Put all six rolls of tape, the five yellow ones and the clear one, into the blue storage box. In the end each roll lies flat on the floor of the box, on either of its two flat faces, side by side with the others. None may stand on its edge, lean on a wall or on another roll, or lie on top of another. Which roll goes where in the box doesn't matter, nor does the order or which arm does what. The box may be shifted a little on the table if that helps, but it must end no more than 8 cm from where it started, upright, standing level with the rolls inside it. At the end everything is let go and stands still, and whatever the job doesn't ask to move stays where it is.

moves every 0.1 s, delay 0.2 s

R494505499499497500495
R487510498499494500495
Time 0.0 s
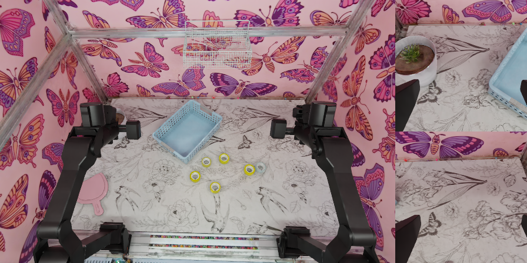C556 R577652362502563578600502495087 L424653366501563578600501498086

R472521496498487499494
R460530495497481499500
R451536493497477498493
R449537493497476498500
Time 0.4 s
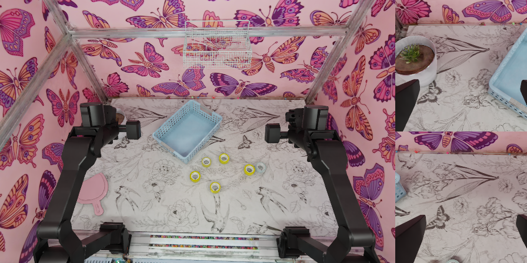C556 R569658362494565576600502507075 L424653366501563578600501498086

R448539492497476498500
R448538492497476498500
R448539492497476497500
R448539492497475497500
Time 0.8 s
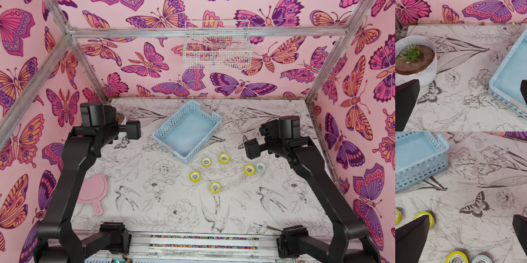C556 R549674359471569567592501538070 L424653366501563578600501498086

R448538492498476497500
R447539492498476497500
R451536492498477497500
R454534493498478497500
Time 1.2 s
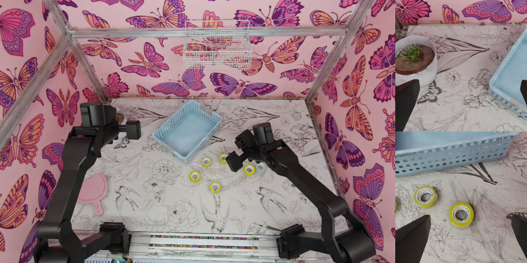C556 R528689357454573551575501567069 L424653366501563578600501498086

R466525495499484497500
R477515497500490498500
R490506499500496499500
R496501500
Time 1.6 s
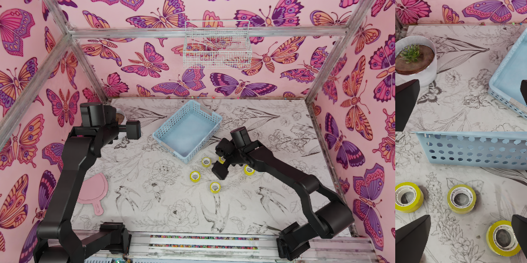C556 R513702355446576535555500584069 L424654366501563578600501498086

R500498501
hold
hold
hold
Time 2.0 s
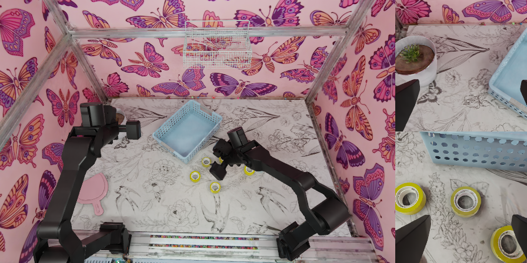C556 R511703355445576534553500585069 L424654366501563578600501498086

hold
R495506503499499498500
R490510506498500496500
R483520509497500493500
R478528512495501491500
R481529510496500493500
R488528507497500495500
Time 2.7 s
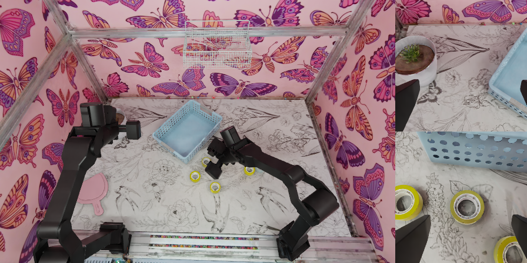C556 R506708357450581531552500585069 L424654366501563578600501498086

R494523504498500497500
R496519503
R498512501500500499493
R500507500500500499493
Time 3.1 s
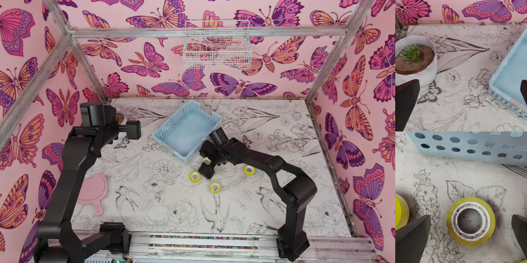C556 R502719360456585527552500585069 L424654366501563578600501498086

R500503500500500500472
R500503500500500500477
R500501500500501500478
R501499500500501500490
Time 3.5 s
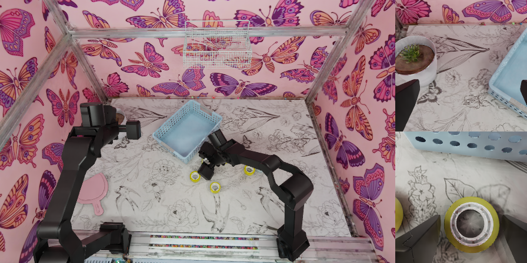C556 R502721360456586527552499585046 L424654366501563578600501498086

R501495500500500500491
R501492500500500500491
R502480501
R503470502
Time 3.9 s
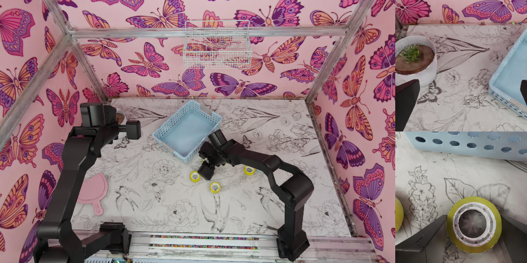C556 R502720360456586527553500585040 L424654366501563578600501498086

R503455506501502501490
R503447510502503502490
R496450521502504503490
R489459529502505503490
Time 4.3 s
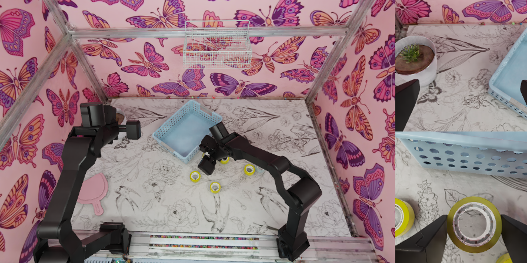C556 R502707362456585529554499584040 L424654366501563578600501498086

R475475540502506503490
R466485549503506504490
R460497551503505503490
R460503549502504503490
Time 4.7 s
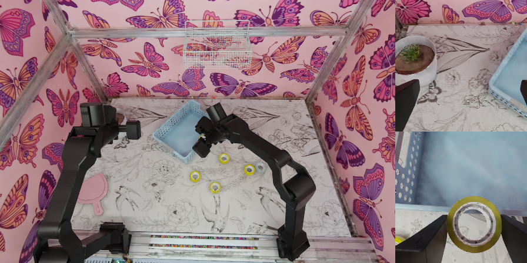C556 R496693375454582535559499581040 L424654366501563578600501498086

R470505535501503502490
R481503523
R491502510
R498500504
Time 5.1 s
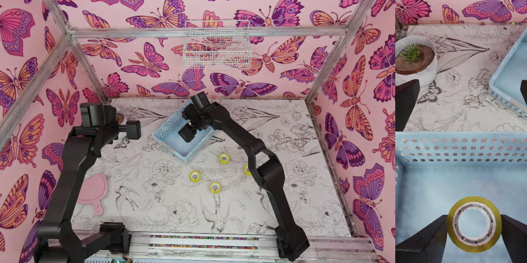C556 R483694392454580539563499578040 L424654366501563578600501498086

hold
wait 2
R499509500499500499490 L506505498499501500494
R500516501498500498490 L512511495499503500494
R500533501496500496490 L527524489498507500492
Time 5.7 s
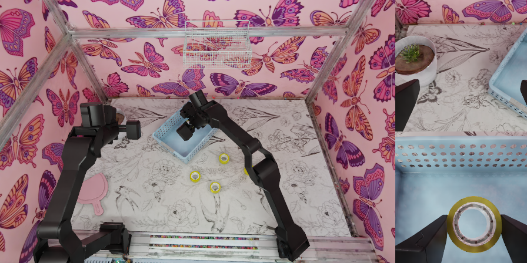C556 R482695394454580539563499577040 L424654365501563577600501498085

R500545501495500494490 L538532485497509500500
R500542500496500495490 L547540482496510500491
R499535501497500497490 L549542480496511499500
R499525501 L550543479496511500500
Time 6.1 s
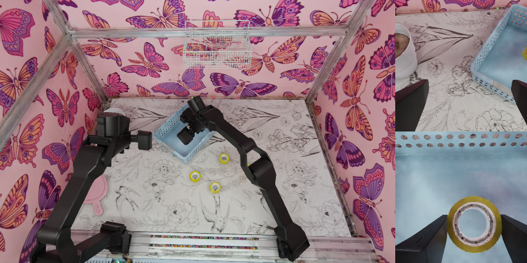C556 R482708394459584534564500577040 L436664360509566574599501488072

R500521501 L549542480496511500500
R500514500 L549542480496511500500
R499508500 L549542480496511500500
R500503500500500499514 L551542479496512501500
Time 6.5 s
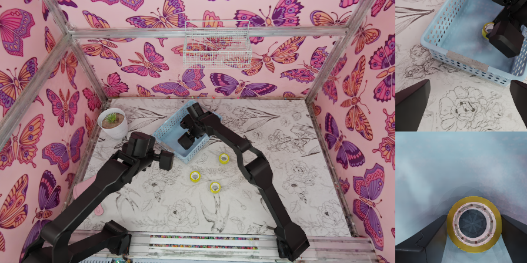C556 R482718394460586533564500577040 L455681351520570568596500472068

R500502499 L551543479496512501500
R500500500500500500514 L548540480497511501500
L545538481497510501500
R501496499 L533526487498507501500
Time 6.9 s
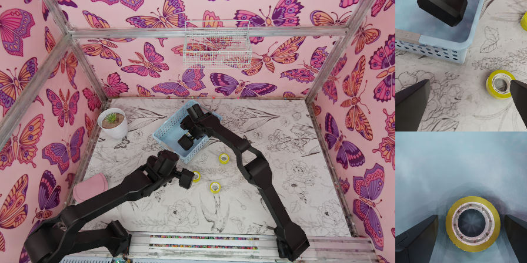C556 R482720394461586533564500577055 L475698341529574560590499457068

R502491499 L521517492498505501500
R508481498501503501500 L509507497
R513473497501504502500 L503502499
R527464494502508503505
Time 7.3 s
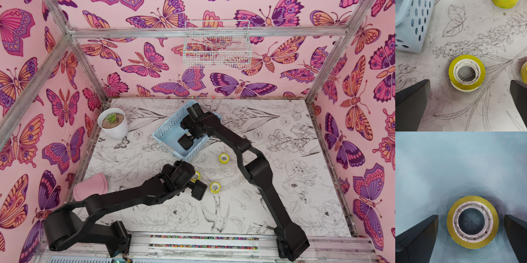C556 R483717394460586533564500577056 L486708336533576555586499449068

R537458491503510504505
R547457488503513504508
R550455488504514504500
R552456487505515505508
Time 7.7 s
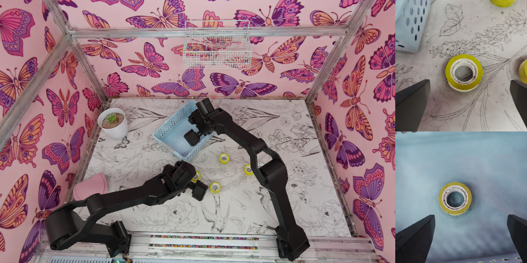C556 R494702391461583540572500570062 L487708336534577555586499449068

R553457487505515505500
R555457487506515505500
R555459487506515504500
R556460486506516504500
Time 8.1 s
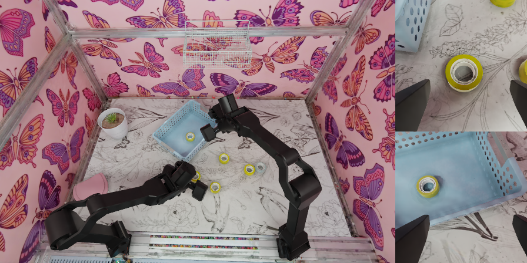C556 R514684385466577554585500553071 L487708336534577555586499449068

R556459486506516504500
R556460486506516503500
R556461487506516502500
R556462486506516502500
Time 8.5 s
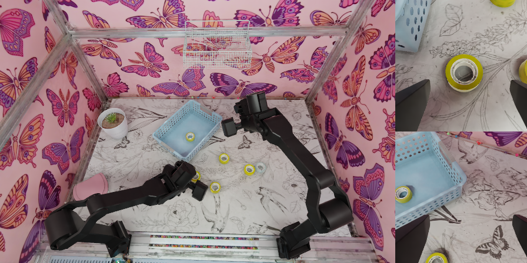C556 R536667379476570567594500534071 L487708336534577555586499449068

R556461486507516502500
R556460486508516502500
R556460486508516501500
R557460486507516501500
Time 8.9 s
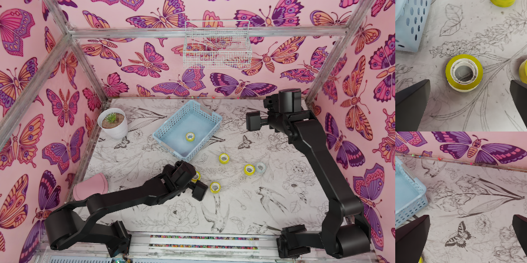C556 R558651373490563577599500512071 L487708336534577555586499449068

R556460485507515501500
R553462486507515500500
R550464486507514499500
R536473491505510499500
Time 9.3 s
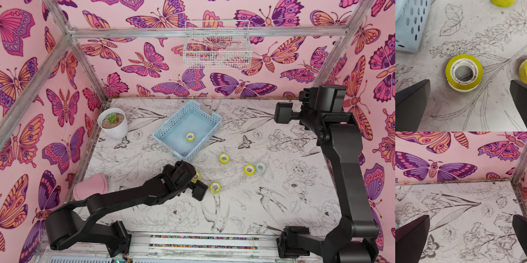C556 R581635367508554584599501490071 L487708336534577555586499449068

R524483494503506500500
R509493497
R503498499
hold
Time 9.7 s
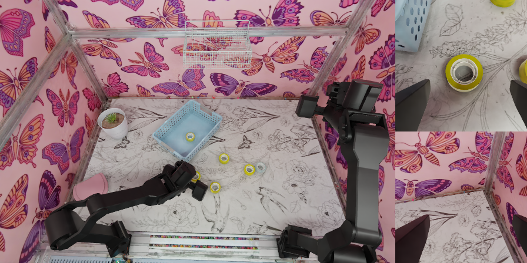C556 R594626363520549585597501477071 L487708336534577555586499449068

hold
hold
L503506506499500501500
L505512512497500502500
L506520515495500502500
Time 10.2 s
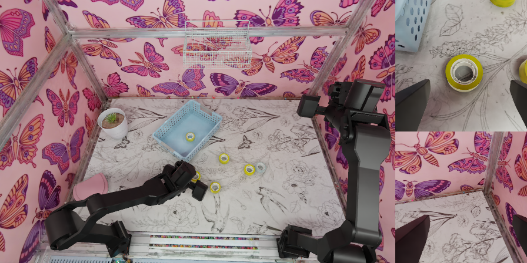C556 R594625363520549585597501477071 L487709336533577555586499449068

L506524515495500502500
L504524511497500502500
L503520506
L502514502500500500493
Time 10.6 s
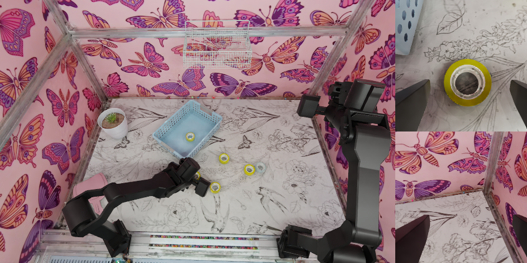C556 R594625363520549585597501477071 L489717341531581550586499449068

L500508500500500500493
L500504501500500500470
L500503500499500500479
L501500500500500500479
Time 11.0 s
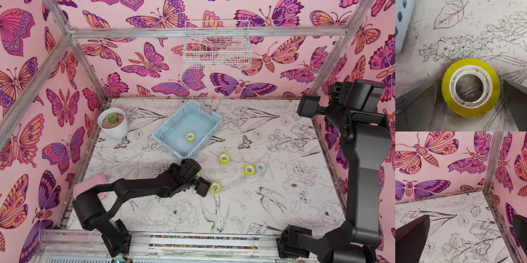C556 R594625363520549585597501477071 L489721342531581550586499449053

L501499500500500500488
L500495500500500500488
L500491500500500500489
L504480503500499500490
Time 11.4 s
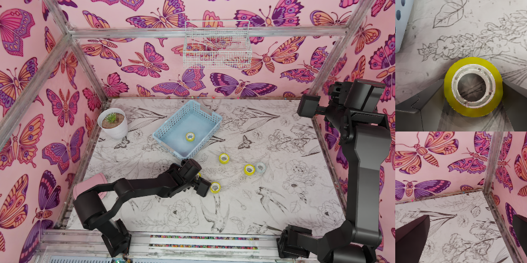C556 R594625363520549585597501477071 L489722342530581550586499449042

L506471505500497500490
L511459514501493499490
L515451523501490498490
L512452539502486498490
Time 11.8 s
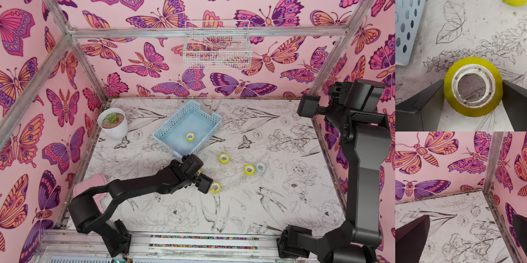C556 R594625363520549585597501477071 L491713344529581551587499451042

L508459549502484498490
L500470560502483498490
L494479564501484498490
L487489568502484498490
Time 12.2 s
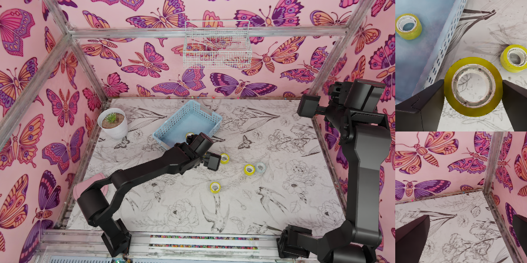C556 R594625363520549585597501477071 L497696360521579558595498469042

L484494567502485498490
L481499567502486498490
L479502567502487498490
L478505563502488498490
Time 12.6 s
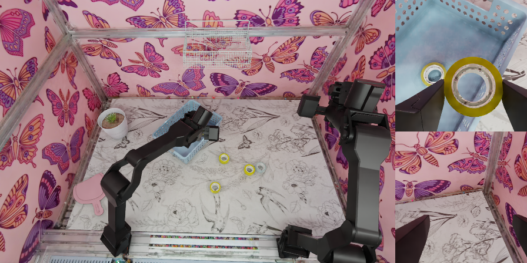C556 R594625363520549585597501477071 L493692387510577563599496490042

L479506559502489498490
L484505543501492499490
L489504528501494500490
L496502512
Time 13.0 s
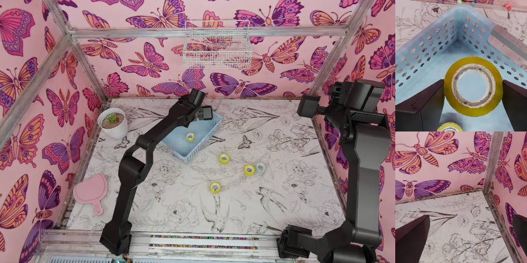C556 R594625363520549585597501477071 L485695411501576565600493506042

L499501504
hold
hold
hold
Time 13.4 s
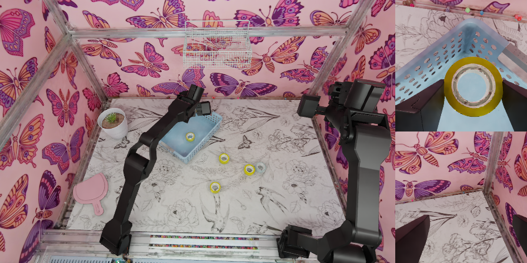C556 R594625363520549585597501477071 L484696416499575566599494509042

hold
L501508500498500500490
L502517501497500501490
L502532502494500502490
L502543503493500503490
L501541503494500502490
L501535502496500502490
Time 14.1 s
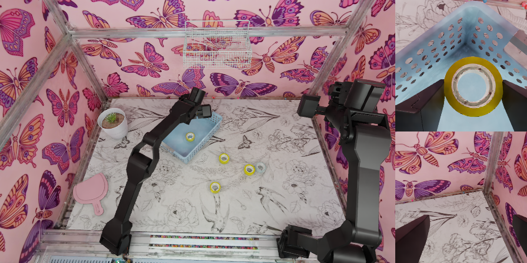C556 R594625363520549585597501477071 L484704417497579562599496510042

L501525501
L501520501
L500513501
L500508500
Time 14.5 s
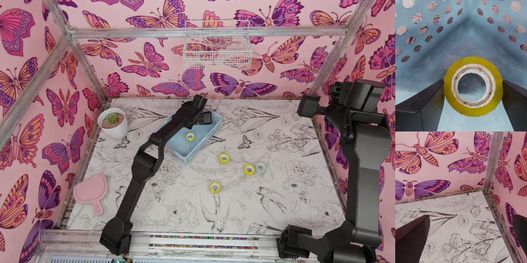C556 R594625363520549585597501477071 L485717417496582557600499510042

L499504500499500500514
hold
L499500501500500500511
L500499500
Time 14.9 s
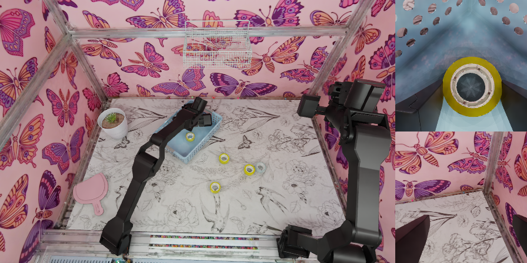C556 R594625363520549585597501477071 L485720417496582557600499509051

L500495499
L500491499
L503480495500502500500
L506471492500504500500
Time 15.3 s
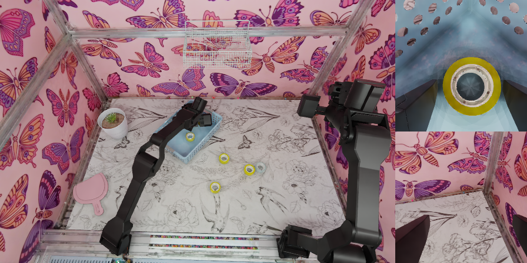C556 R594625363520549585597501477071 L485720417496582557600499509056

L517463481499509499505
L526459472498513499505
L535463461497517499508
L541469456496519500505
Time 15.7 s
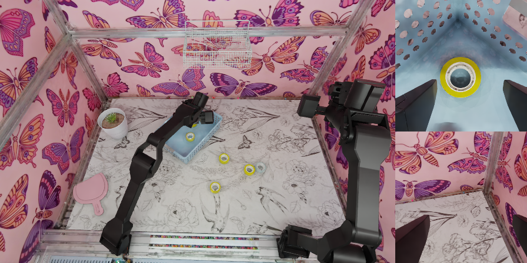C556 R594625363520549585597501477071 L489708412501583556600498502058

L543481453496520500508
L546488451496521501505
L548496451497521501500
L547500451497520501500
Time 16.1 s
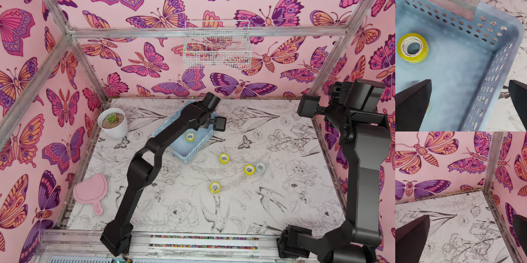C556 R594625363520549585597501477071 L505696394515585550597497476067

L547506451497519502500
L548509452498519502500
L548514452498519503500
L547518452498519503500
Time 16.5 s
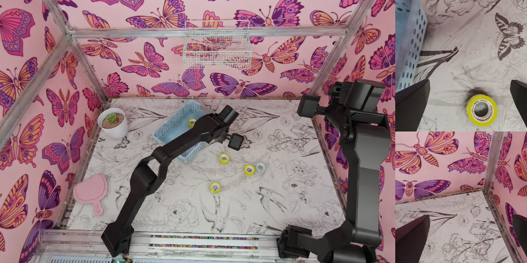C556 R594625363520549585597501477071 L523697374526588540587497450069

L545518455498518503500
L543518457499517502500
L531513469499512502500
L520510480499507501500
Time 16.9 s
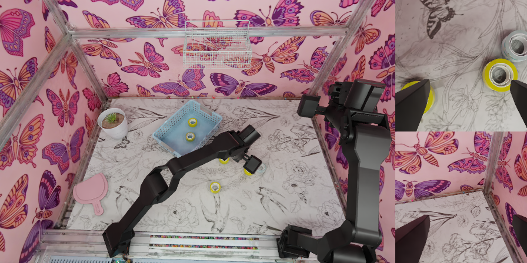C556 R594625363520549585597501477071 L541703354532590531571498430069

L508504493
L503501498
hold
hold
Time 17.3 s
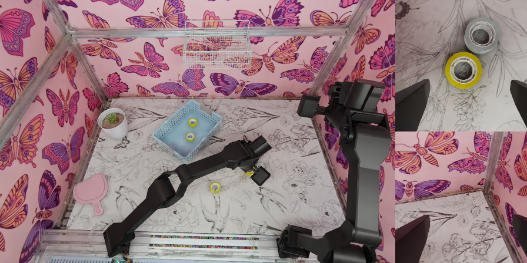C556 R594625363520549585597501477071 L548707346534590527564498424069

hold
hold
L502509503501500501500
L504517506
L505526509
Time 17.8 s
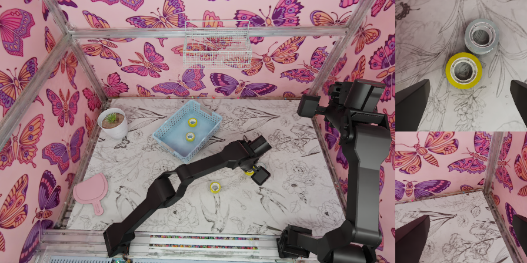C556 R594625363520549585597501477071 L548707347534590527565498424069

L506530509
L504527506
L502523502
L501513501501500500493
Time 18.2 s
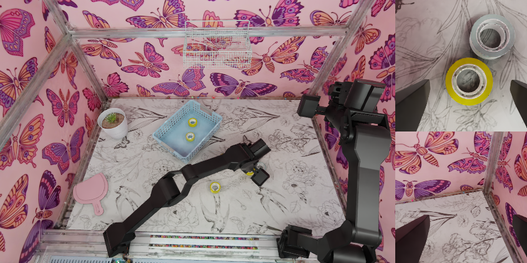C556 R594625363520549585597501477071 L549717350533590527565499424069

L500508501501500500493
L500504500500500500470
L500502500500500500478
L500500500500500500479
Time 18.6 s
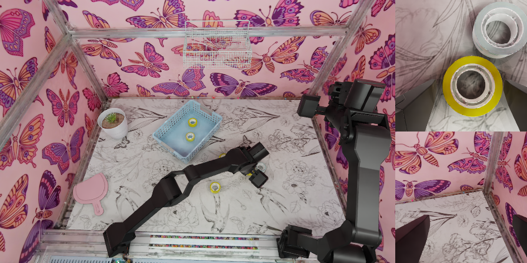C556 R594625363520549585597501477071 L550722350533590528565500424054

L500499500500500500487
L499495501500500500488
L499491501500500500488
L494484505500499500490
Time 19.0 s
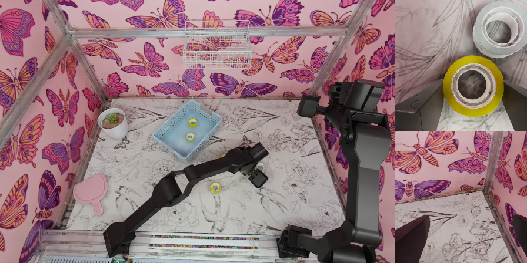C556 R594625363520549585597501477071 L550722350533590528565500424043

L489477509500497499490
L477471519499495498490
L470468525498493497490
L461468532498490496490
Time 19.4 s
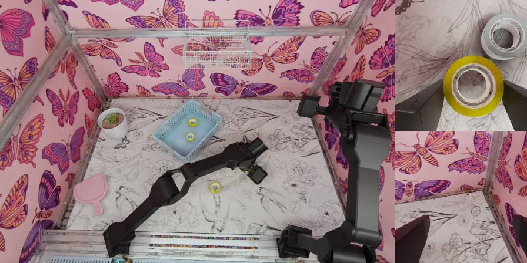C556 R594625363520549585597501477071 L547715353533590528566499425043

L456470536498488496490
L453474539498488496490
L452477540498488495490
L451482541498488494490
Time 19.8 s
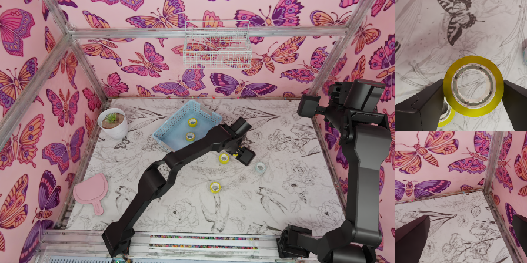C556 R594625363520549585597501477071 L532703367533589531576494435043

L450485541498487495490
L450490542498487495490
L450493542498487494490
L453497541499488494490
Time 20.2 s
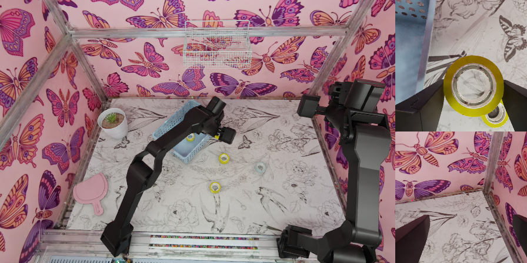C556 R594625363520549585597501477071 L513695384534588534586486450043

L457501538499489495490
L470502527499492496490
L480502517500495497490
L492501506
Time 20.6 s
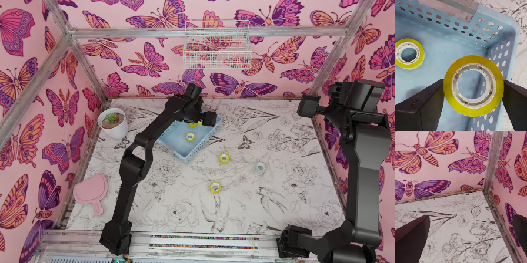C556 R594625363520549585597501477071 L496695400534586538591479465043

L498501502
hold
hold
hold
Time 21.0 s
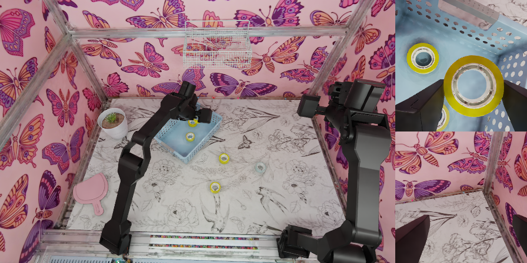C556 R594625363520549585597501477071 L492695403535585539592477468043

hold
L500508501498500500490
L501516501496500501490
L502532501493500502490
L503543501491501502490
L502541501493501501490
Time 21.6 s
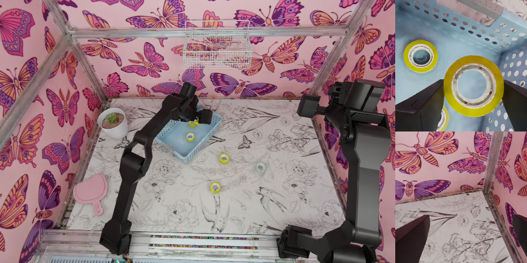C556 R594625363520549585597501477071 L493700403534587536592477469043

L501534501495500500490
L502525501
L502520501
L501513501
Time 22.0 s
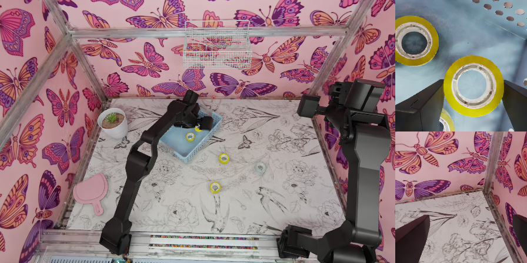C556 R594625363520549585597501477071 L493715403533590528592475470043

L500508501
L499504500499500501514
L499502500
L500500500500500500511
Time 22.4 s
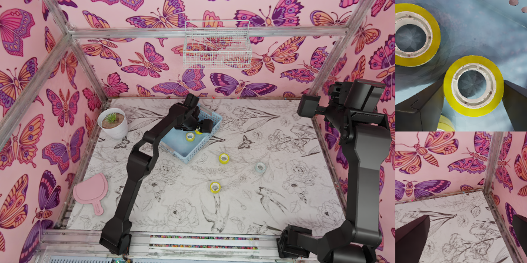C556 R594625363520549585597501477071 L494720404533590527592475470044

L501501500
L500495500
L500491499
L500483497
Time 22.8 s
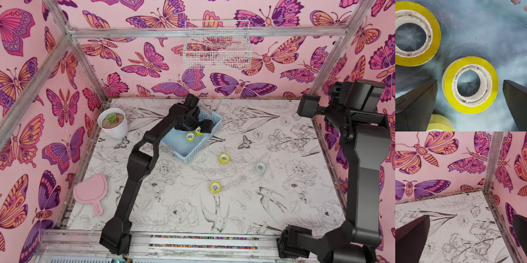C556 R594625363520549585597501477071 L494719404533590527592475471056

L500476495500499501500
L504465487501498502500
L507457481502497503500
L514459471502495504509
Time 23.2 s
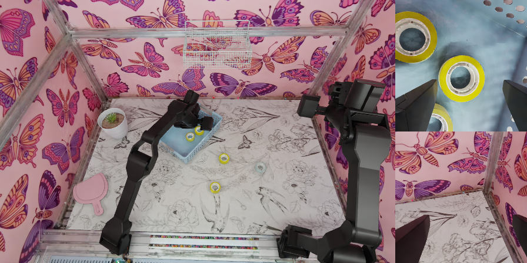C556 R594625363520549585597501477071 L494712402532591527593476471056

L520465465501495505509
L529482456500495507510
L534493453500495508500
L538508452501495508500
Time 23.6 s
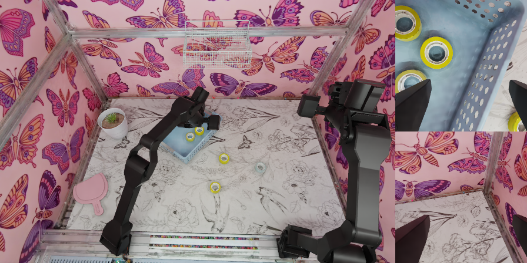C556 R594625363520549585597501477071 L500697390524592531596483476066

L539518452500495507500
L537525457500495506500
L533527463499496506500
L522522475499497504500
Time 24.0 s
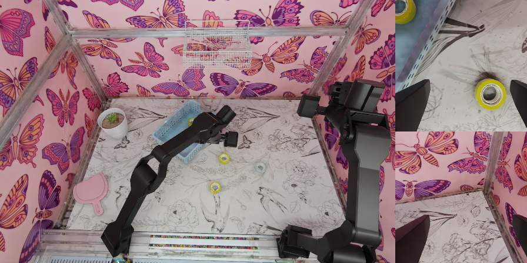C556 R594625363520549585597501477071 L514700371513593534598493482068

L515516484
L505507494
L502502498
hold
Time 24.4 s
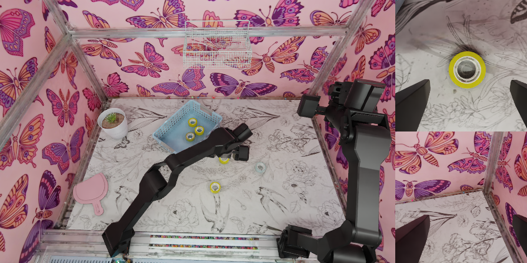C556 R594625363520549585597501477071 L522707361507594534599498485068

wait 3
R497508498499499500500 L500508504500500501500
R494516497499497500500 L500517507
R488536494497492500500 L500524509
R482551491495489500500 L501529508
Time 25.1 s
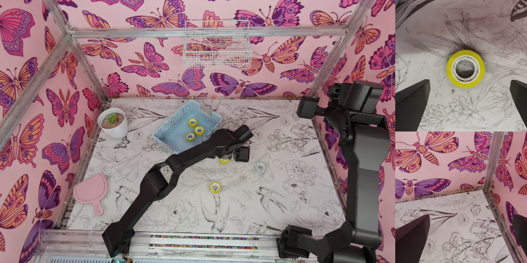C556 R594627363519550585597501478071 L522709362506594534599498486068

R479562489494487500500 L501526506501500501500
R478564488494486499500 L500521503
R478565488494486499500 L500513501500500501493
R478566488494486499500 L500508500499500500493
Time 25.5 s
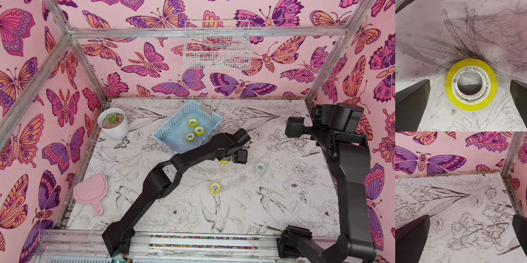C556 R587648359506555583600501492071 L522719364506594534599499486068

R477565488494486499500 L501504500500500500470
R477565488494486499500 L501502500500500500478
R478565487495486498500 L500501499500500500479
R477566487495486498500 L500499500500500500487
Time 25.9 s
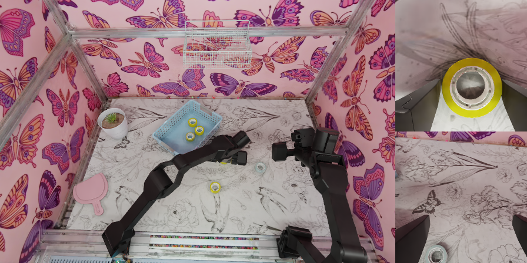C556 R577674354490562578599500512071 L522722364505594534599500486047

R478563488495487498500 L499495500500501500488
R479559488495487498500 L499491500500501500488
R485543491496491498500 L496480501500503499490
R490528495498494499500 L492471501500506499490
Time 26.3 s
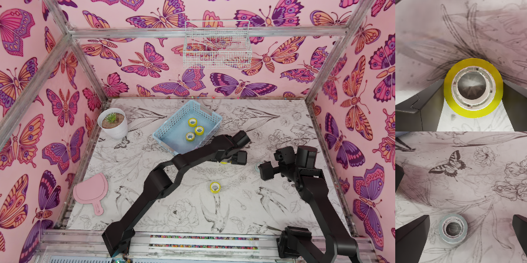C556 R568699349478568570595500530071 L522721364505594534599500486042

R496511499 L481461504500513498490
R499504499 L472456506500518498490
L461459509499525497490
L456464511499528497490
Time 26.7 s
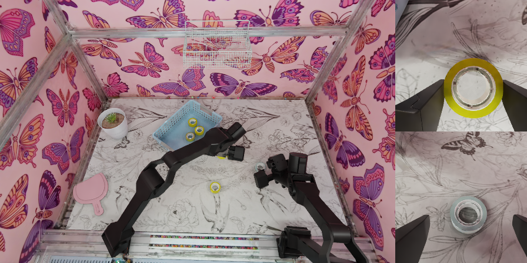C556 R565709347473570567593500537071 L517708366511594533596497474042

L450477514498530497490
L447484516498531497490
L447496517497530497490
L450503517496528497490
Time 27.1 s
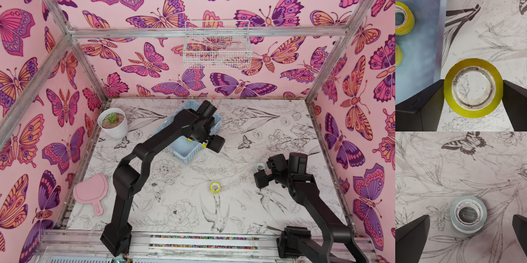C556 R565709347473570566593500538071 L499695372527594522580491440042

L464505513497519498490
L476505508498512499490
L492503503499506500490
L498501500
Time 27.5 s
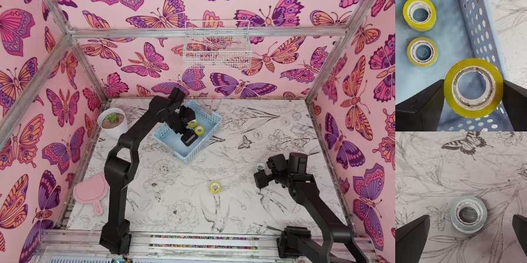C556 R565709347473570566593500538071 L482696379536593507556484419042

hold
hold
hold
hold
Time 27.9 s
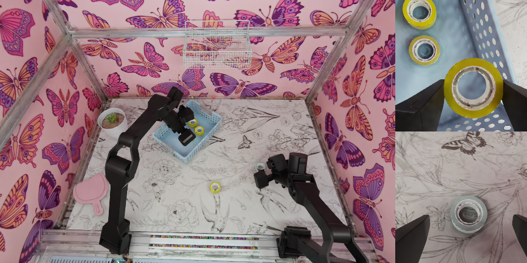C556 R565709347473570566593500538071 L481696379536593505553484416042

R498506505 L500508501
R496513511 L499517501499500500490
R495520513 L499531502498501500490
R496524512499500501500 L499541502497502499490
R497523508 L500541502
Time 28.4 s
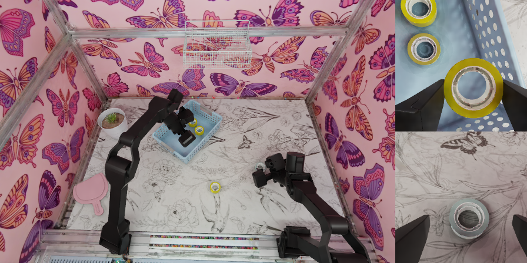C556 R564712350473570566592499538071 L480701379536593504553483417042

R499520505 L500534501
R499513502500500500492 L500524501
R500507500500500500492 L501519500
R500503500500500500474 L500513501
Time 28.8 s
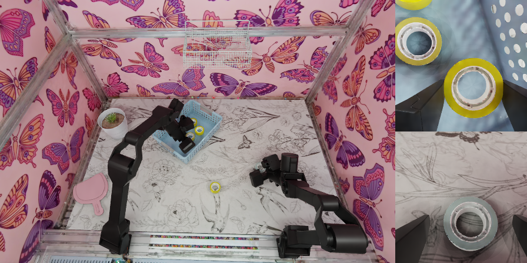C556 R563721353473570566592500538067 L480715379537593502551481416042

R500502500499500500475 L500508500
R500500500500500500478 L500503500500501500514
R500499500500500500489 L501502500
R499496500500500500490 L500501501500500500511
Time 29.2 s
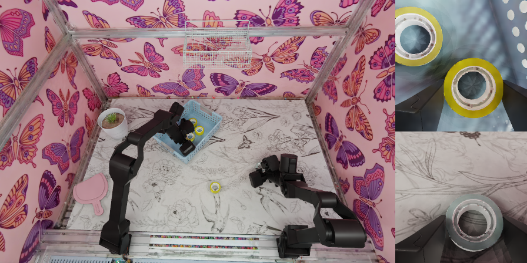C556 R563722353473570566592500538042 L480720379537593502551481416043

R498490501500500500490 L500500500
R490481506 L500496499
R482476509500499501490 L499492500
R466470517501498501490 L495483499501497500500
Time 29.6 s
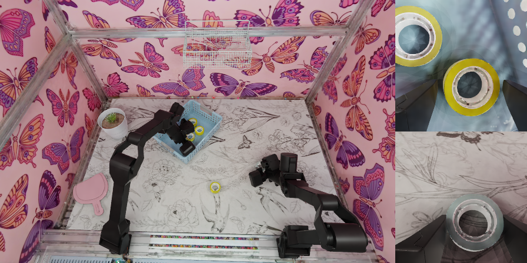C556 R562719353472570566592500539041 L480720379537593501551481416055

R455467524502497502490 L492476498501495500500
R444467529502496502490 L482469495503489499505
R442471531502496502490 L473465493504485499505
R438475532502496502490 L463465489505479499508
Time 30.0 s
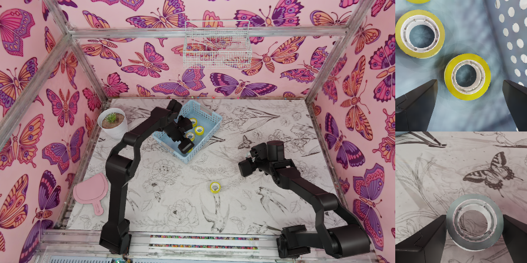C556 R548708361469569566591501542041 L478712379537593504555482418056

R438478533502496502490 L458465486506476500505
R437481534502496501490 L454470484507475500508
R436484534502496501490 L452474483507474501505
R436488534502496502490 L451479481506474501500
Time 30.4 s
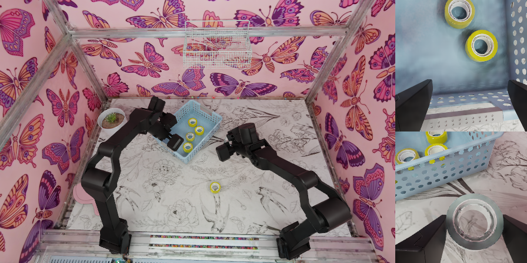C556 R524699375463566565588502548041 L463698375534591522576487436065

R436490534502495502490 L449480481506474502500
R435493534502495501490 L448484479506475502500
R435495535502496501490 L448486478506475503500
R439497534502496501490 L451489478505476503500
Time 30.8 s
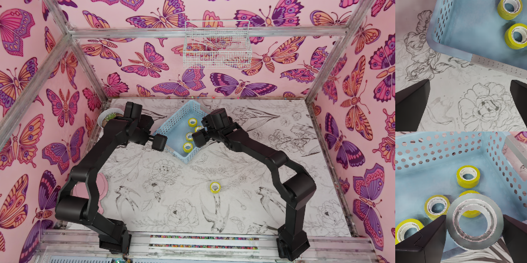C556 R498695390458564564584502553041 L443689368521589540594493466069

R442498532502496501490 L454490479504477503500
R459500523 L467495485503484502500
R473501515500499501490 L478497490502490501500
R488500507 L490499495501495501500
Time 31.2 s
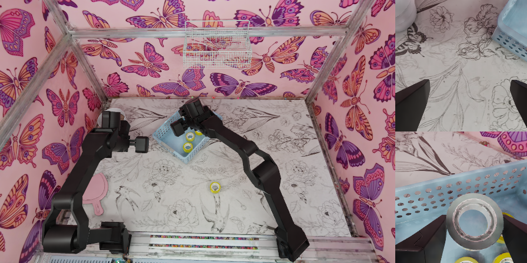C556 R475695404454562563581501558041 L424684361502586550600499497069

R497499503 L497499498
hold
hold
hold
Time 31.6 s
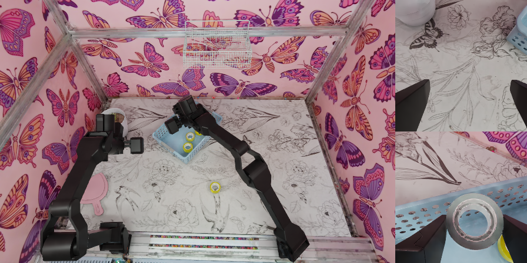C556 R470696407454563563581501559041 L420684359499586551600500503069

R501508499499500499490
R502516498498500498490
R502532498496500497490
R500542500495500496490
R498541501496500496490
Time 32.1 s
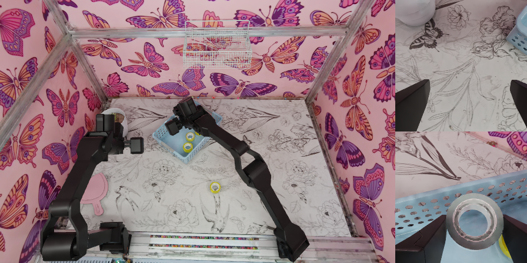C556 R471700406455564562581501559041 L420684359499586551600500503069

R497534502498500498490
R497523502
R498519502499500499490
R499513501
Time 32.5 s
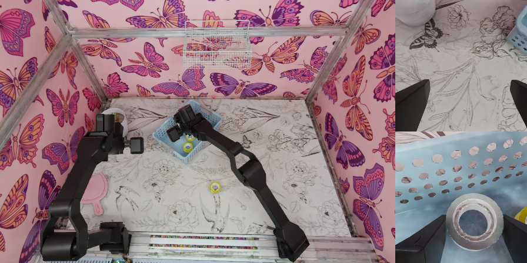C556 R470715406457569558581501559041 L420684359499586551600500503069

R500507501
R501503501500500500514
R501502501
R500501500500500500513
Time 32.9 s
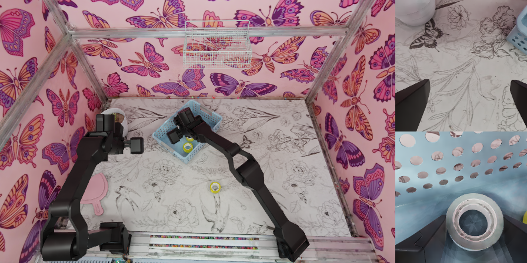C556 R470720407457570558581501559042 L420684359498586551600500503069

R501500500
R501496499
R502492499
R508482497500501500500
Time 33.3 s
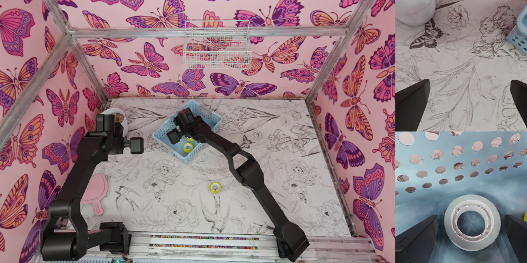C556 R470720407457570558581501559057 L420684359498586551600500503069

R514476495500502500500
R527472489499505499510
R538469485498508498510
R549471480497509497515 L508503498498503500500
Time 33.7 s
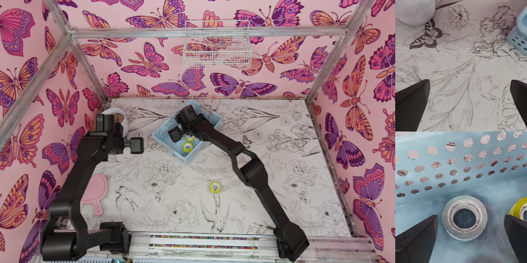C556 R474713405459570558582501557059 L420684359498586551600500503069

R556473478496510497508 L516505496497505500500
R559477476496511498515 L535509491494511500500
R560480476496511498508 L549513487492514500500
R560482475496511498505 L560516484490517500500
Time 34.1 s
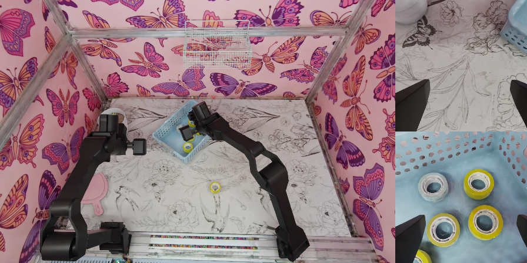C556 R493701396469574560589500547080 L424685358501587549600500498069

R561484475496511498500 L562517483490518501500
R561487474496511499500 L563516482490519502500
R562487474496512499500 L563516482490519502500
R562490473496512499500 L562515483490519503500
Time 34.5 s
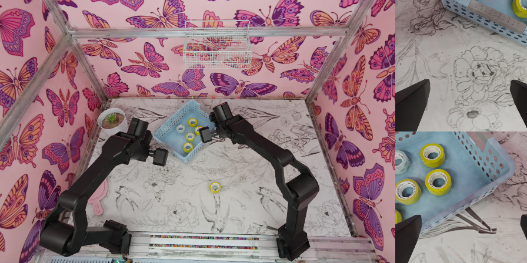C556 R517693385480578560595500532085 L447691350510593536597500474069

R563490473496511499500 L563516482490519504500
R562492473496511499500 L563515482491518504500
R563492474496511499500 L563515482491518505500
R562494473496511499500 L562515483492519505500
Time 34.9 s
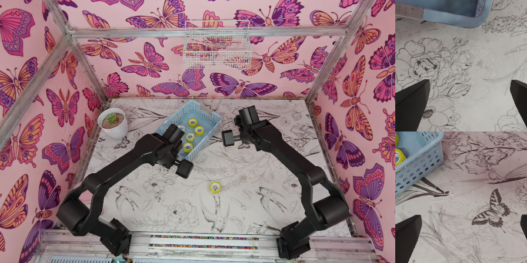C556 R541688374490581558599500516085 L472697342512597520587500450069

R562495472496511500500 L563515482492519506500
R558495474496510500500 L560514483493518506500
R555495476496510500500 L557512483493517506500
R539497483498507500500 L541509489495512505500
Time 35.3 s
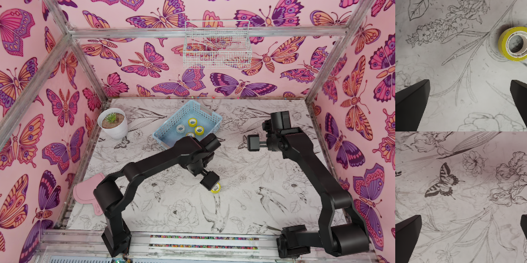C556 R566685362499584554600500501085 L496704334507600507571500430069

R525499488499505500500 L526506492497508503500
R510500494 L511502498499503501500
R504499498 L504501499
hold
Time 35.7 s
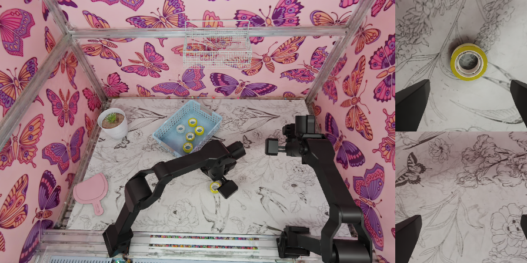C556 R579684355504585552600501491085 L511707329501600500560499420069

hold
L500509500
L500517500
L500524500
L500528501501500500500
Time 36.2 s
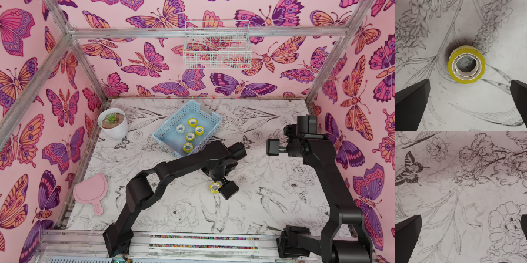C556 R580684355504586552600501491085 L511710329501600500560499420069

L501525501
L501521500
L500512500500500500493
L500507500500500500493
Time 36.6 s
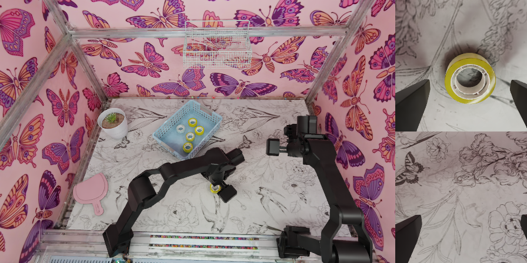C556 R580684355504586552600501491085 L511719329501600501560500420069

L501504500500500500470
L500503500500500500478
L500500499500500500479
L500499499500500501488
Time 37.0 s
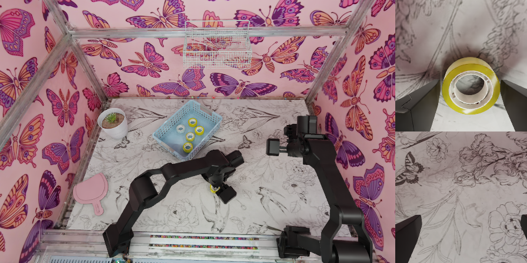C556 R580684355504585552600501491085 L511722329501600501560500420046

L500495500500501500489
L499491501500500500489
L495480506
L490472510501498500490
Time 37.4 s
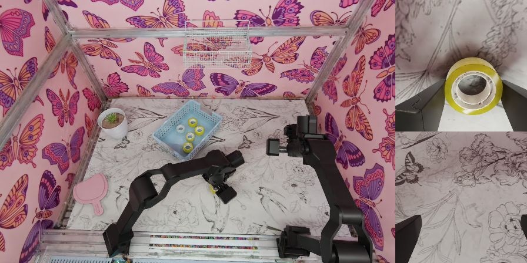C556 R580684355504585552600501491085 L511721329501600501559500420041

L478463521502497500490
L470460530503496501490
L461462541504495501490
L456466545504494501490
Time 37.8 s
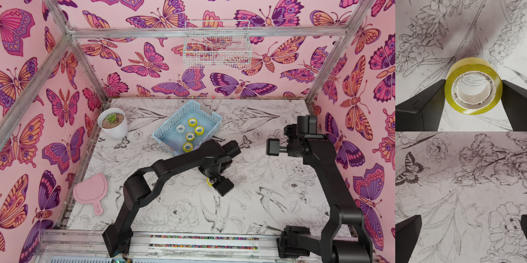C556 R580684355504585552600501491085 L505710335501600502562501422041

L452474548504493500490
L450479550505493500490
L450488552505493500490
L450493552505494501490
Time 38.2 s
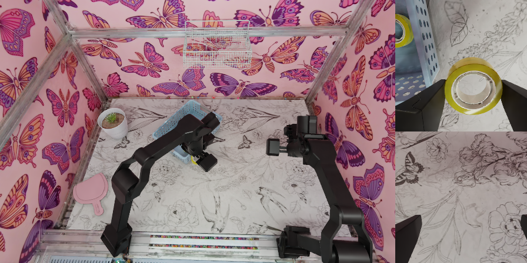C556 R580684355504585552600501491085 L489697355500600508569506428041

L451501550504495501490
L453503548504495500490
L466504534503496500490
L478503522502497500490
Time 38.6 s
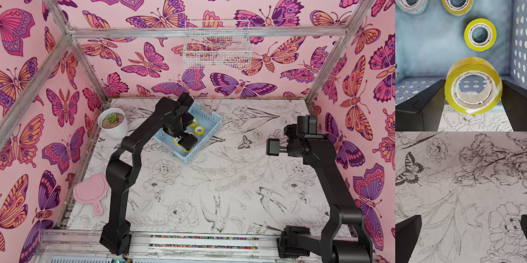C556 R580684355504585552600501491085 L469696376499599514575510434041

L493502509
L498500503
hold
hold
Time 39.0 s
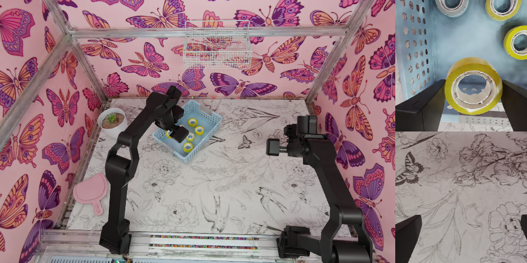C556 R580684355504585552600501491085 L462697384498599516577511437041

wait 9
L500508501499500501490
L501517500497500502490
L500531500495500503490
L500541500494500504490
L500540501496500504490
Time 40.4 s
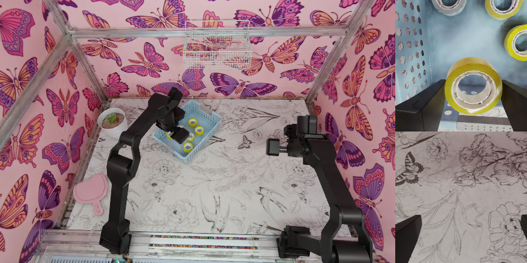C556 R580684355504585552600501491085 L462701384497599513577511437041

L500533501497500503490
L500525501
L500520500
L500512500
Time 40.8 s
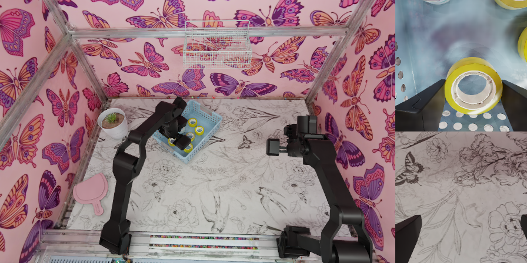C556 R580684355504585552600501491085 L462716384492599508576511436041

L501507501
L500503500500500500514
L500502500
L499501500500500500512
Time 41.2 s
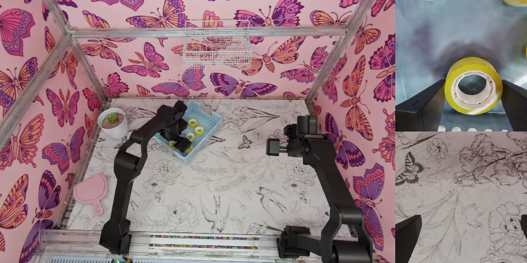C556 R580684355504585552600501491085 L462720384492599508576511436042

L500499500
L500495499
L500490499
L501479496503499496500
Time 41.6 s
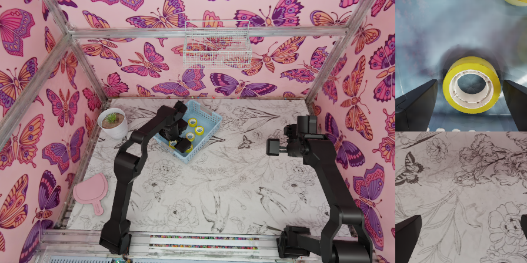C556 R580684355504585552600501491085 L462721384492599508576511436055

L503470493506499493500
L504461485513497487510
L506456479519495483510
L506454473524493479516
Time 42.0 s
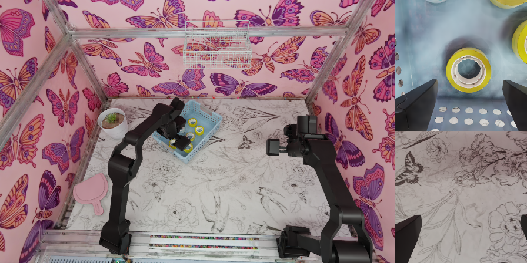C556 R580684355504585552600501491085 L462711382498599514577510437057

L505455470526492478508
L504459468527492479516
L503461468527492480509
L501473476520493486506
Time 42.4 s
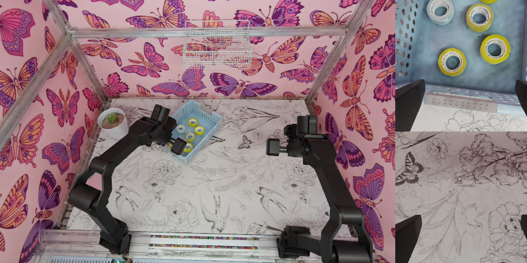C556 R580684355504585552600501491085 L464693371523586545585505448078

L501482485513495491500
L500493492506498496500
L500498497
hold
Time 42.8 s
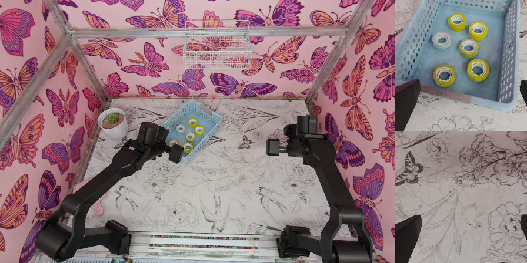C556 R580684355504585552600501491085 L464683363532567567590500456085

hold
hold
hold
hold
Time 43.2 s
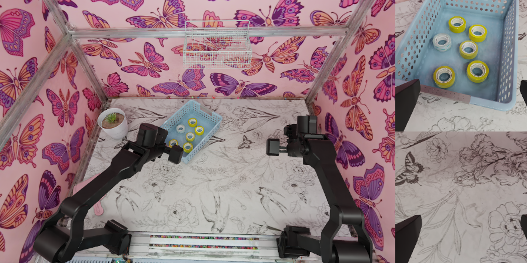C556 R580684355504585552600501491085 L464683363532566567590500457085

hold
hold
hold
hold
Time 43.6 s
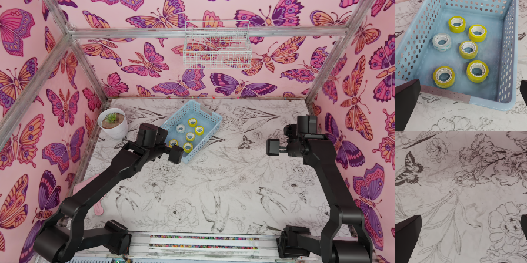C556 R580684355504585552600501491085 L464683363533566567590500457085

hold
hold
hold
hold
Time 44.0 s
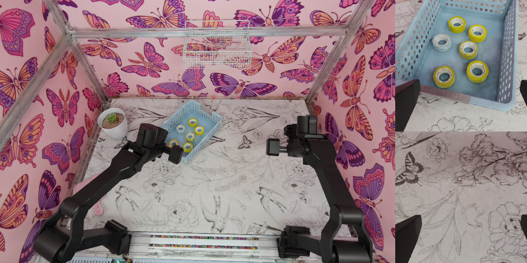C556 R580684355504585552600501491085 L464683363533566567590500457085

hold
hold
hold
hold
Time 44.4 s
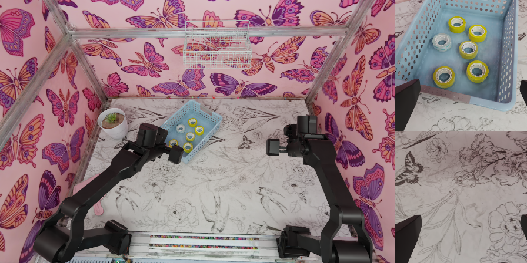C556 R580684355504585552600501491085 L464683363533566567590500457085

done
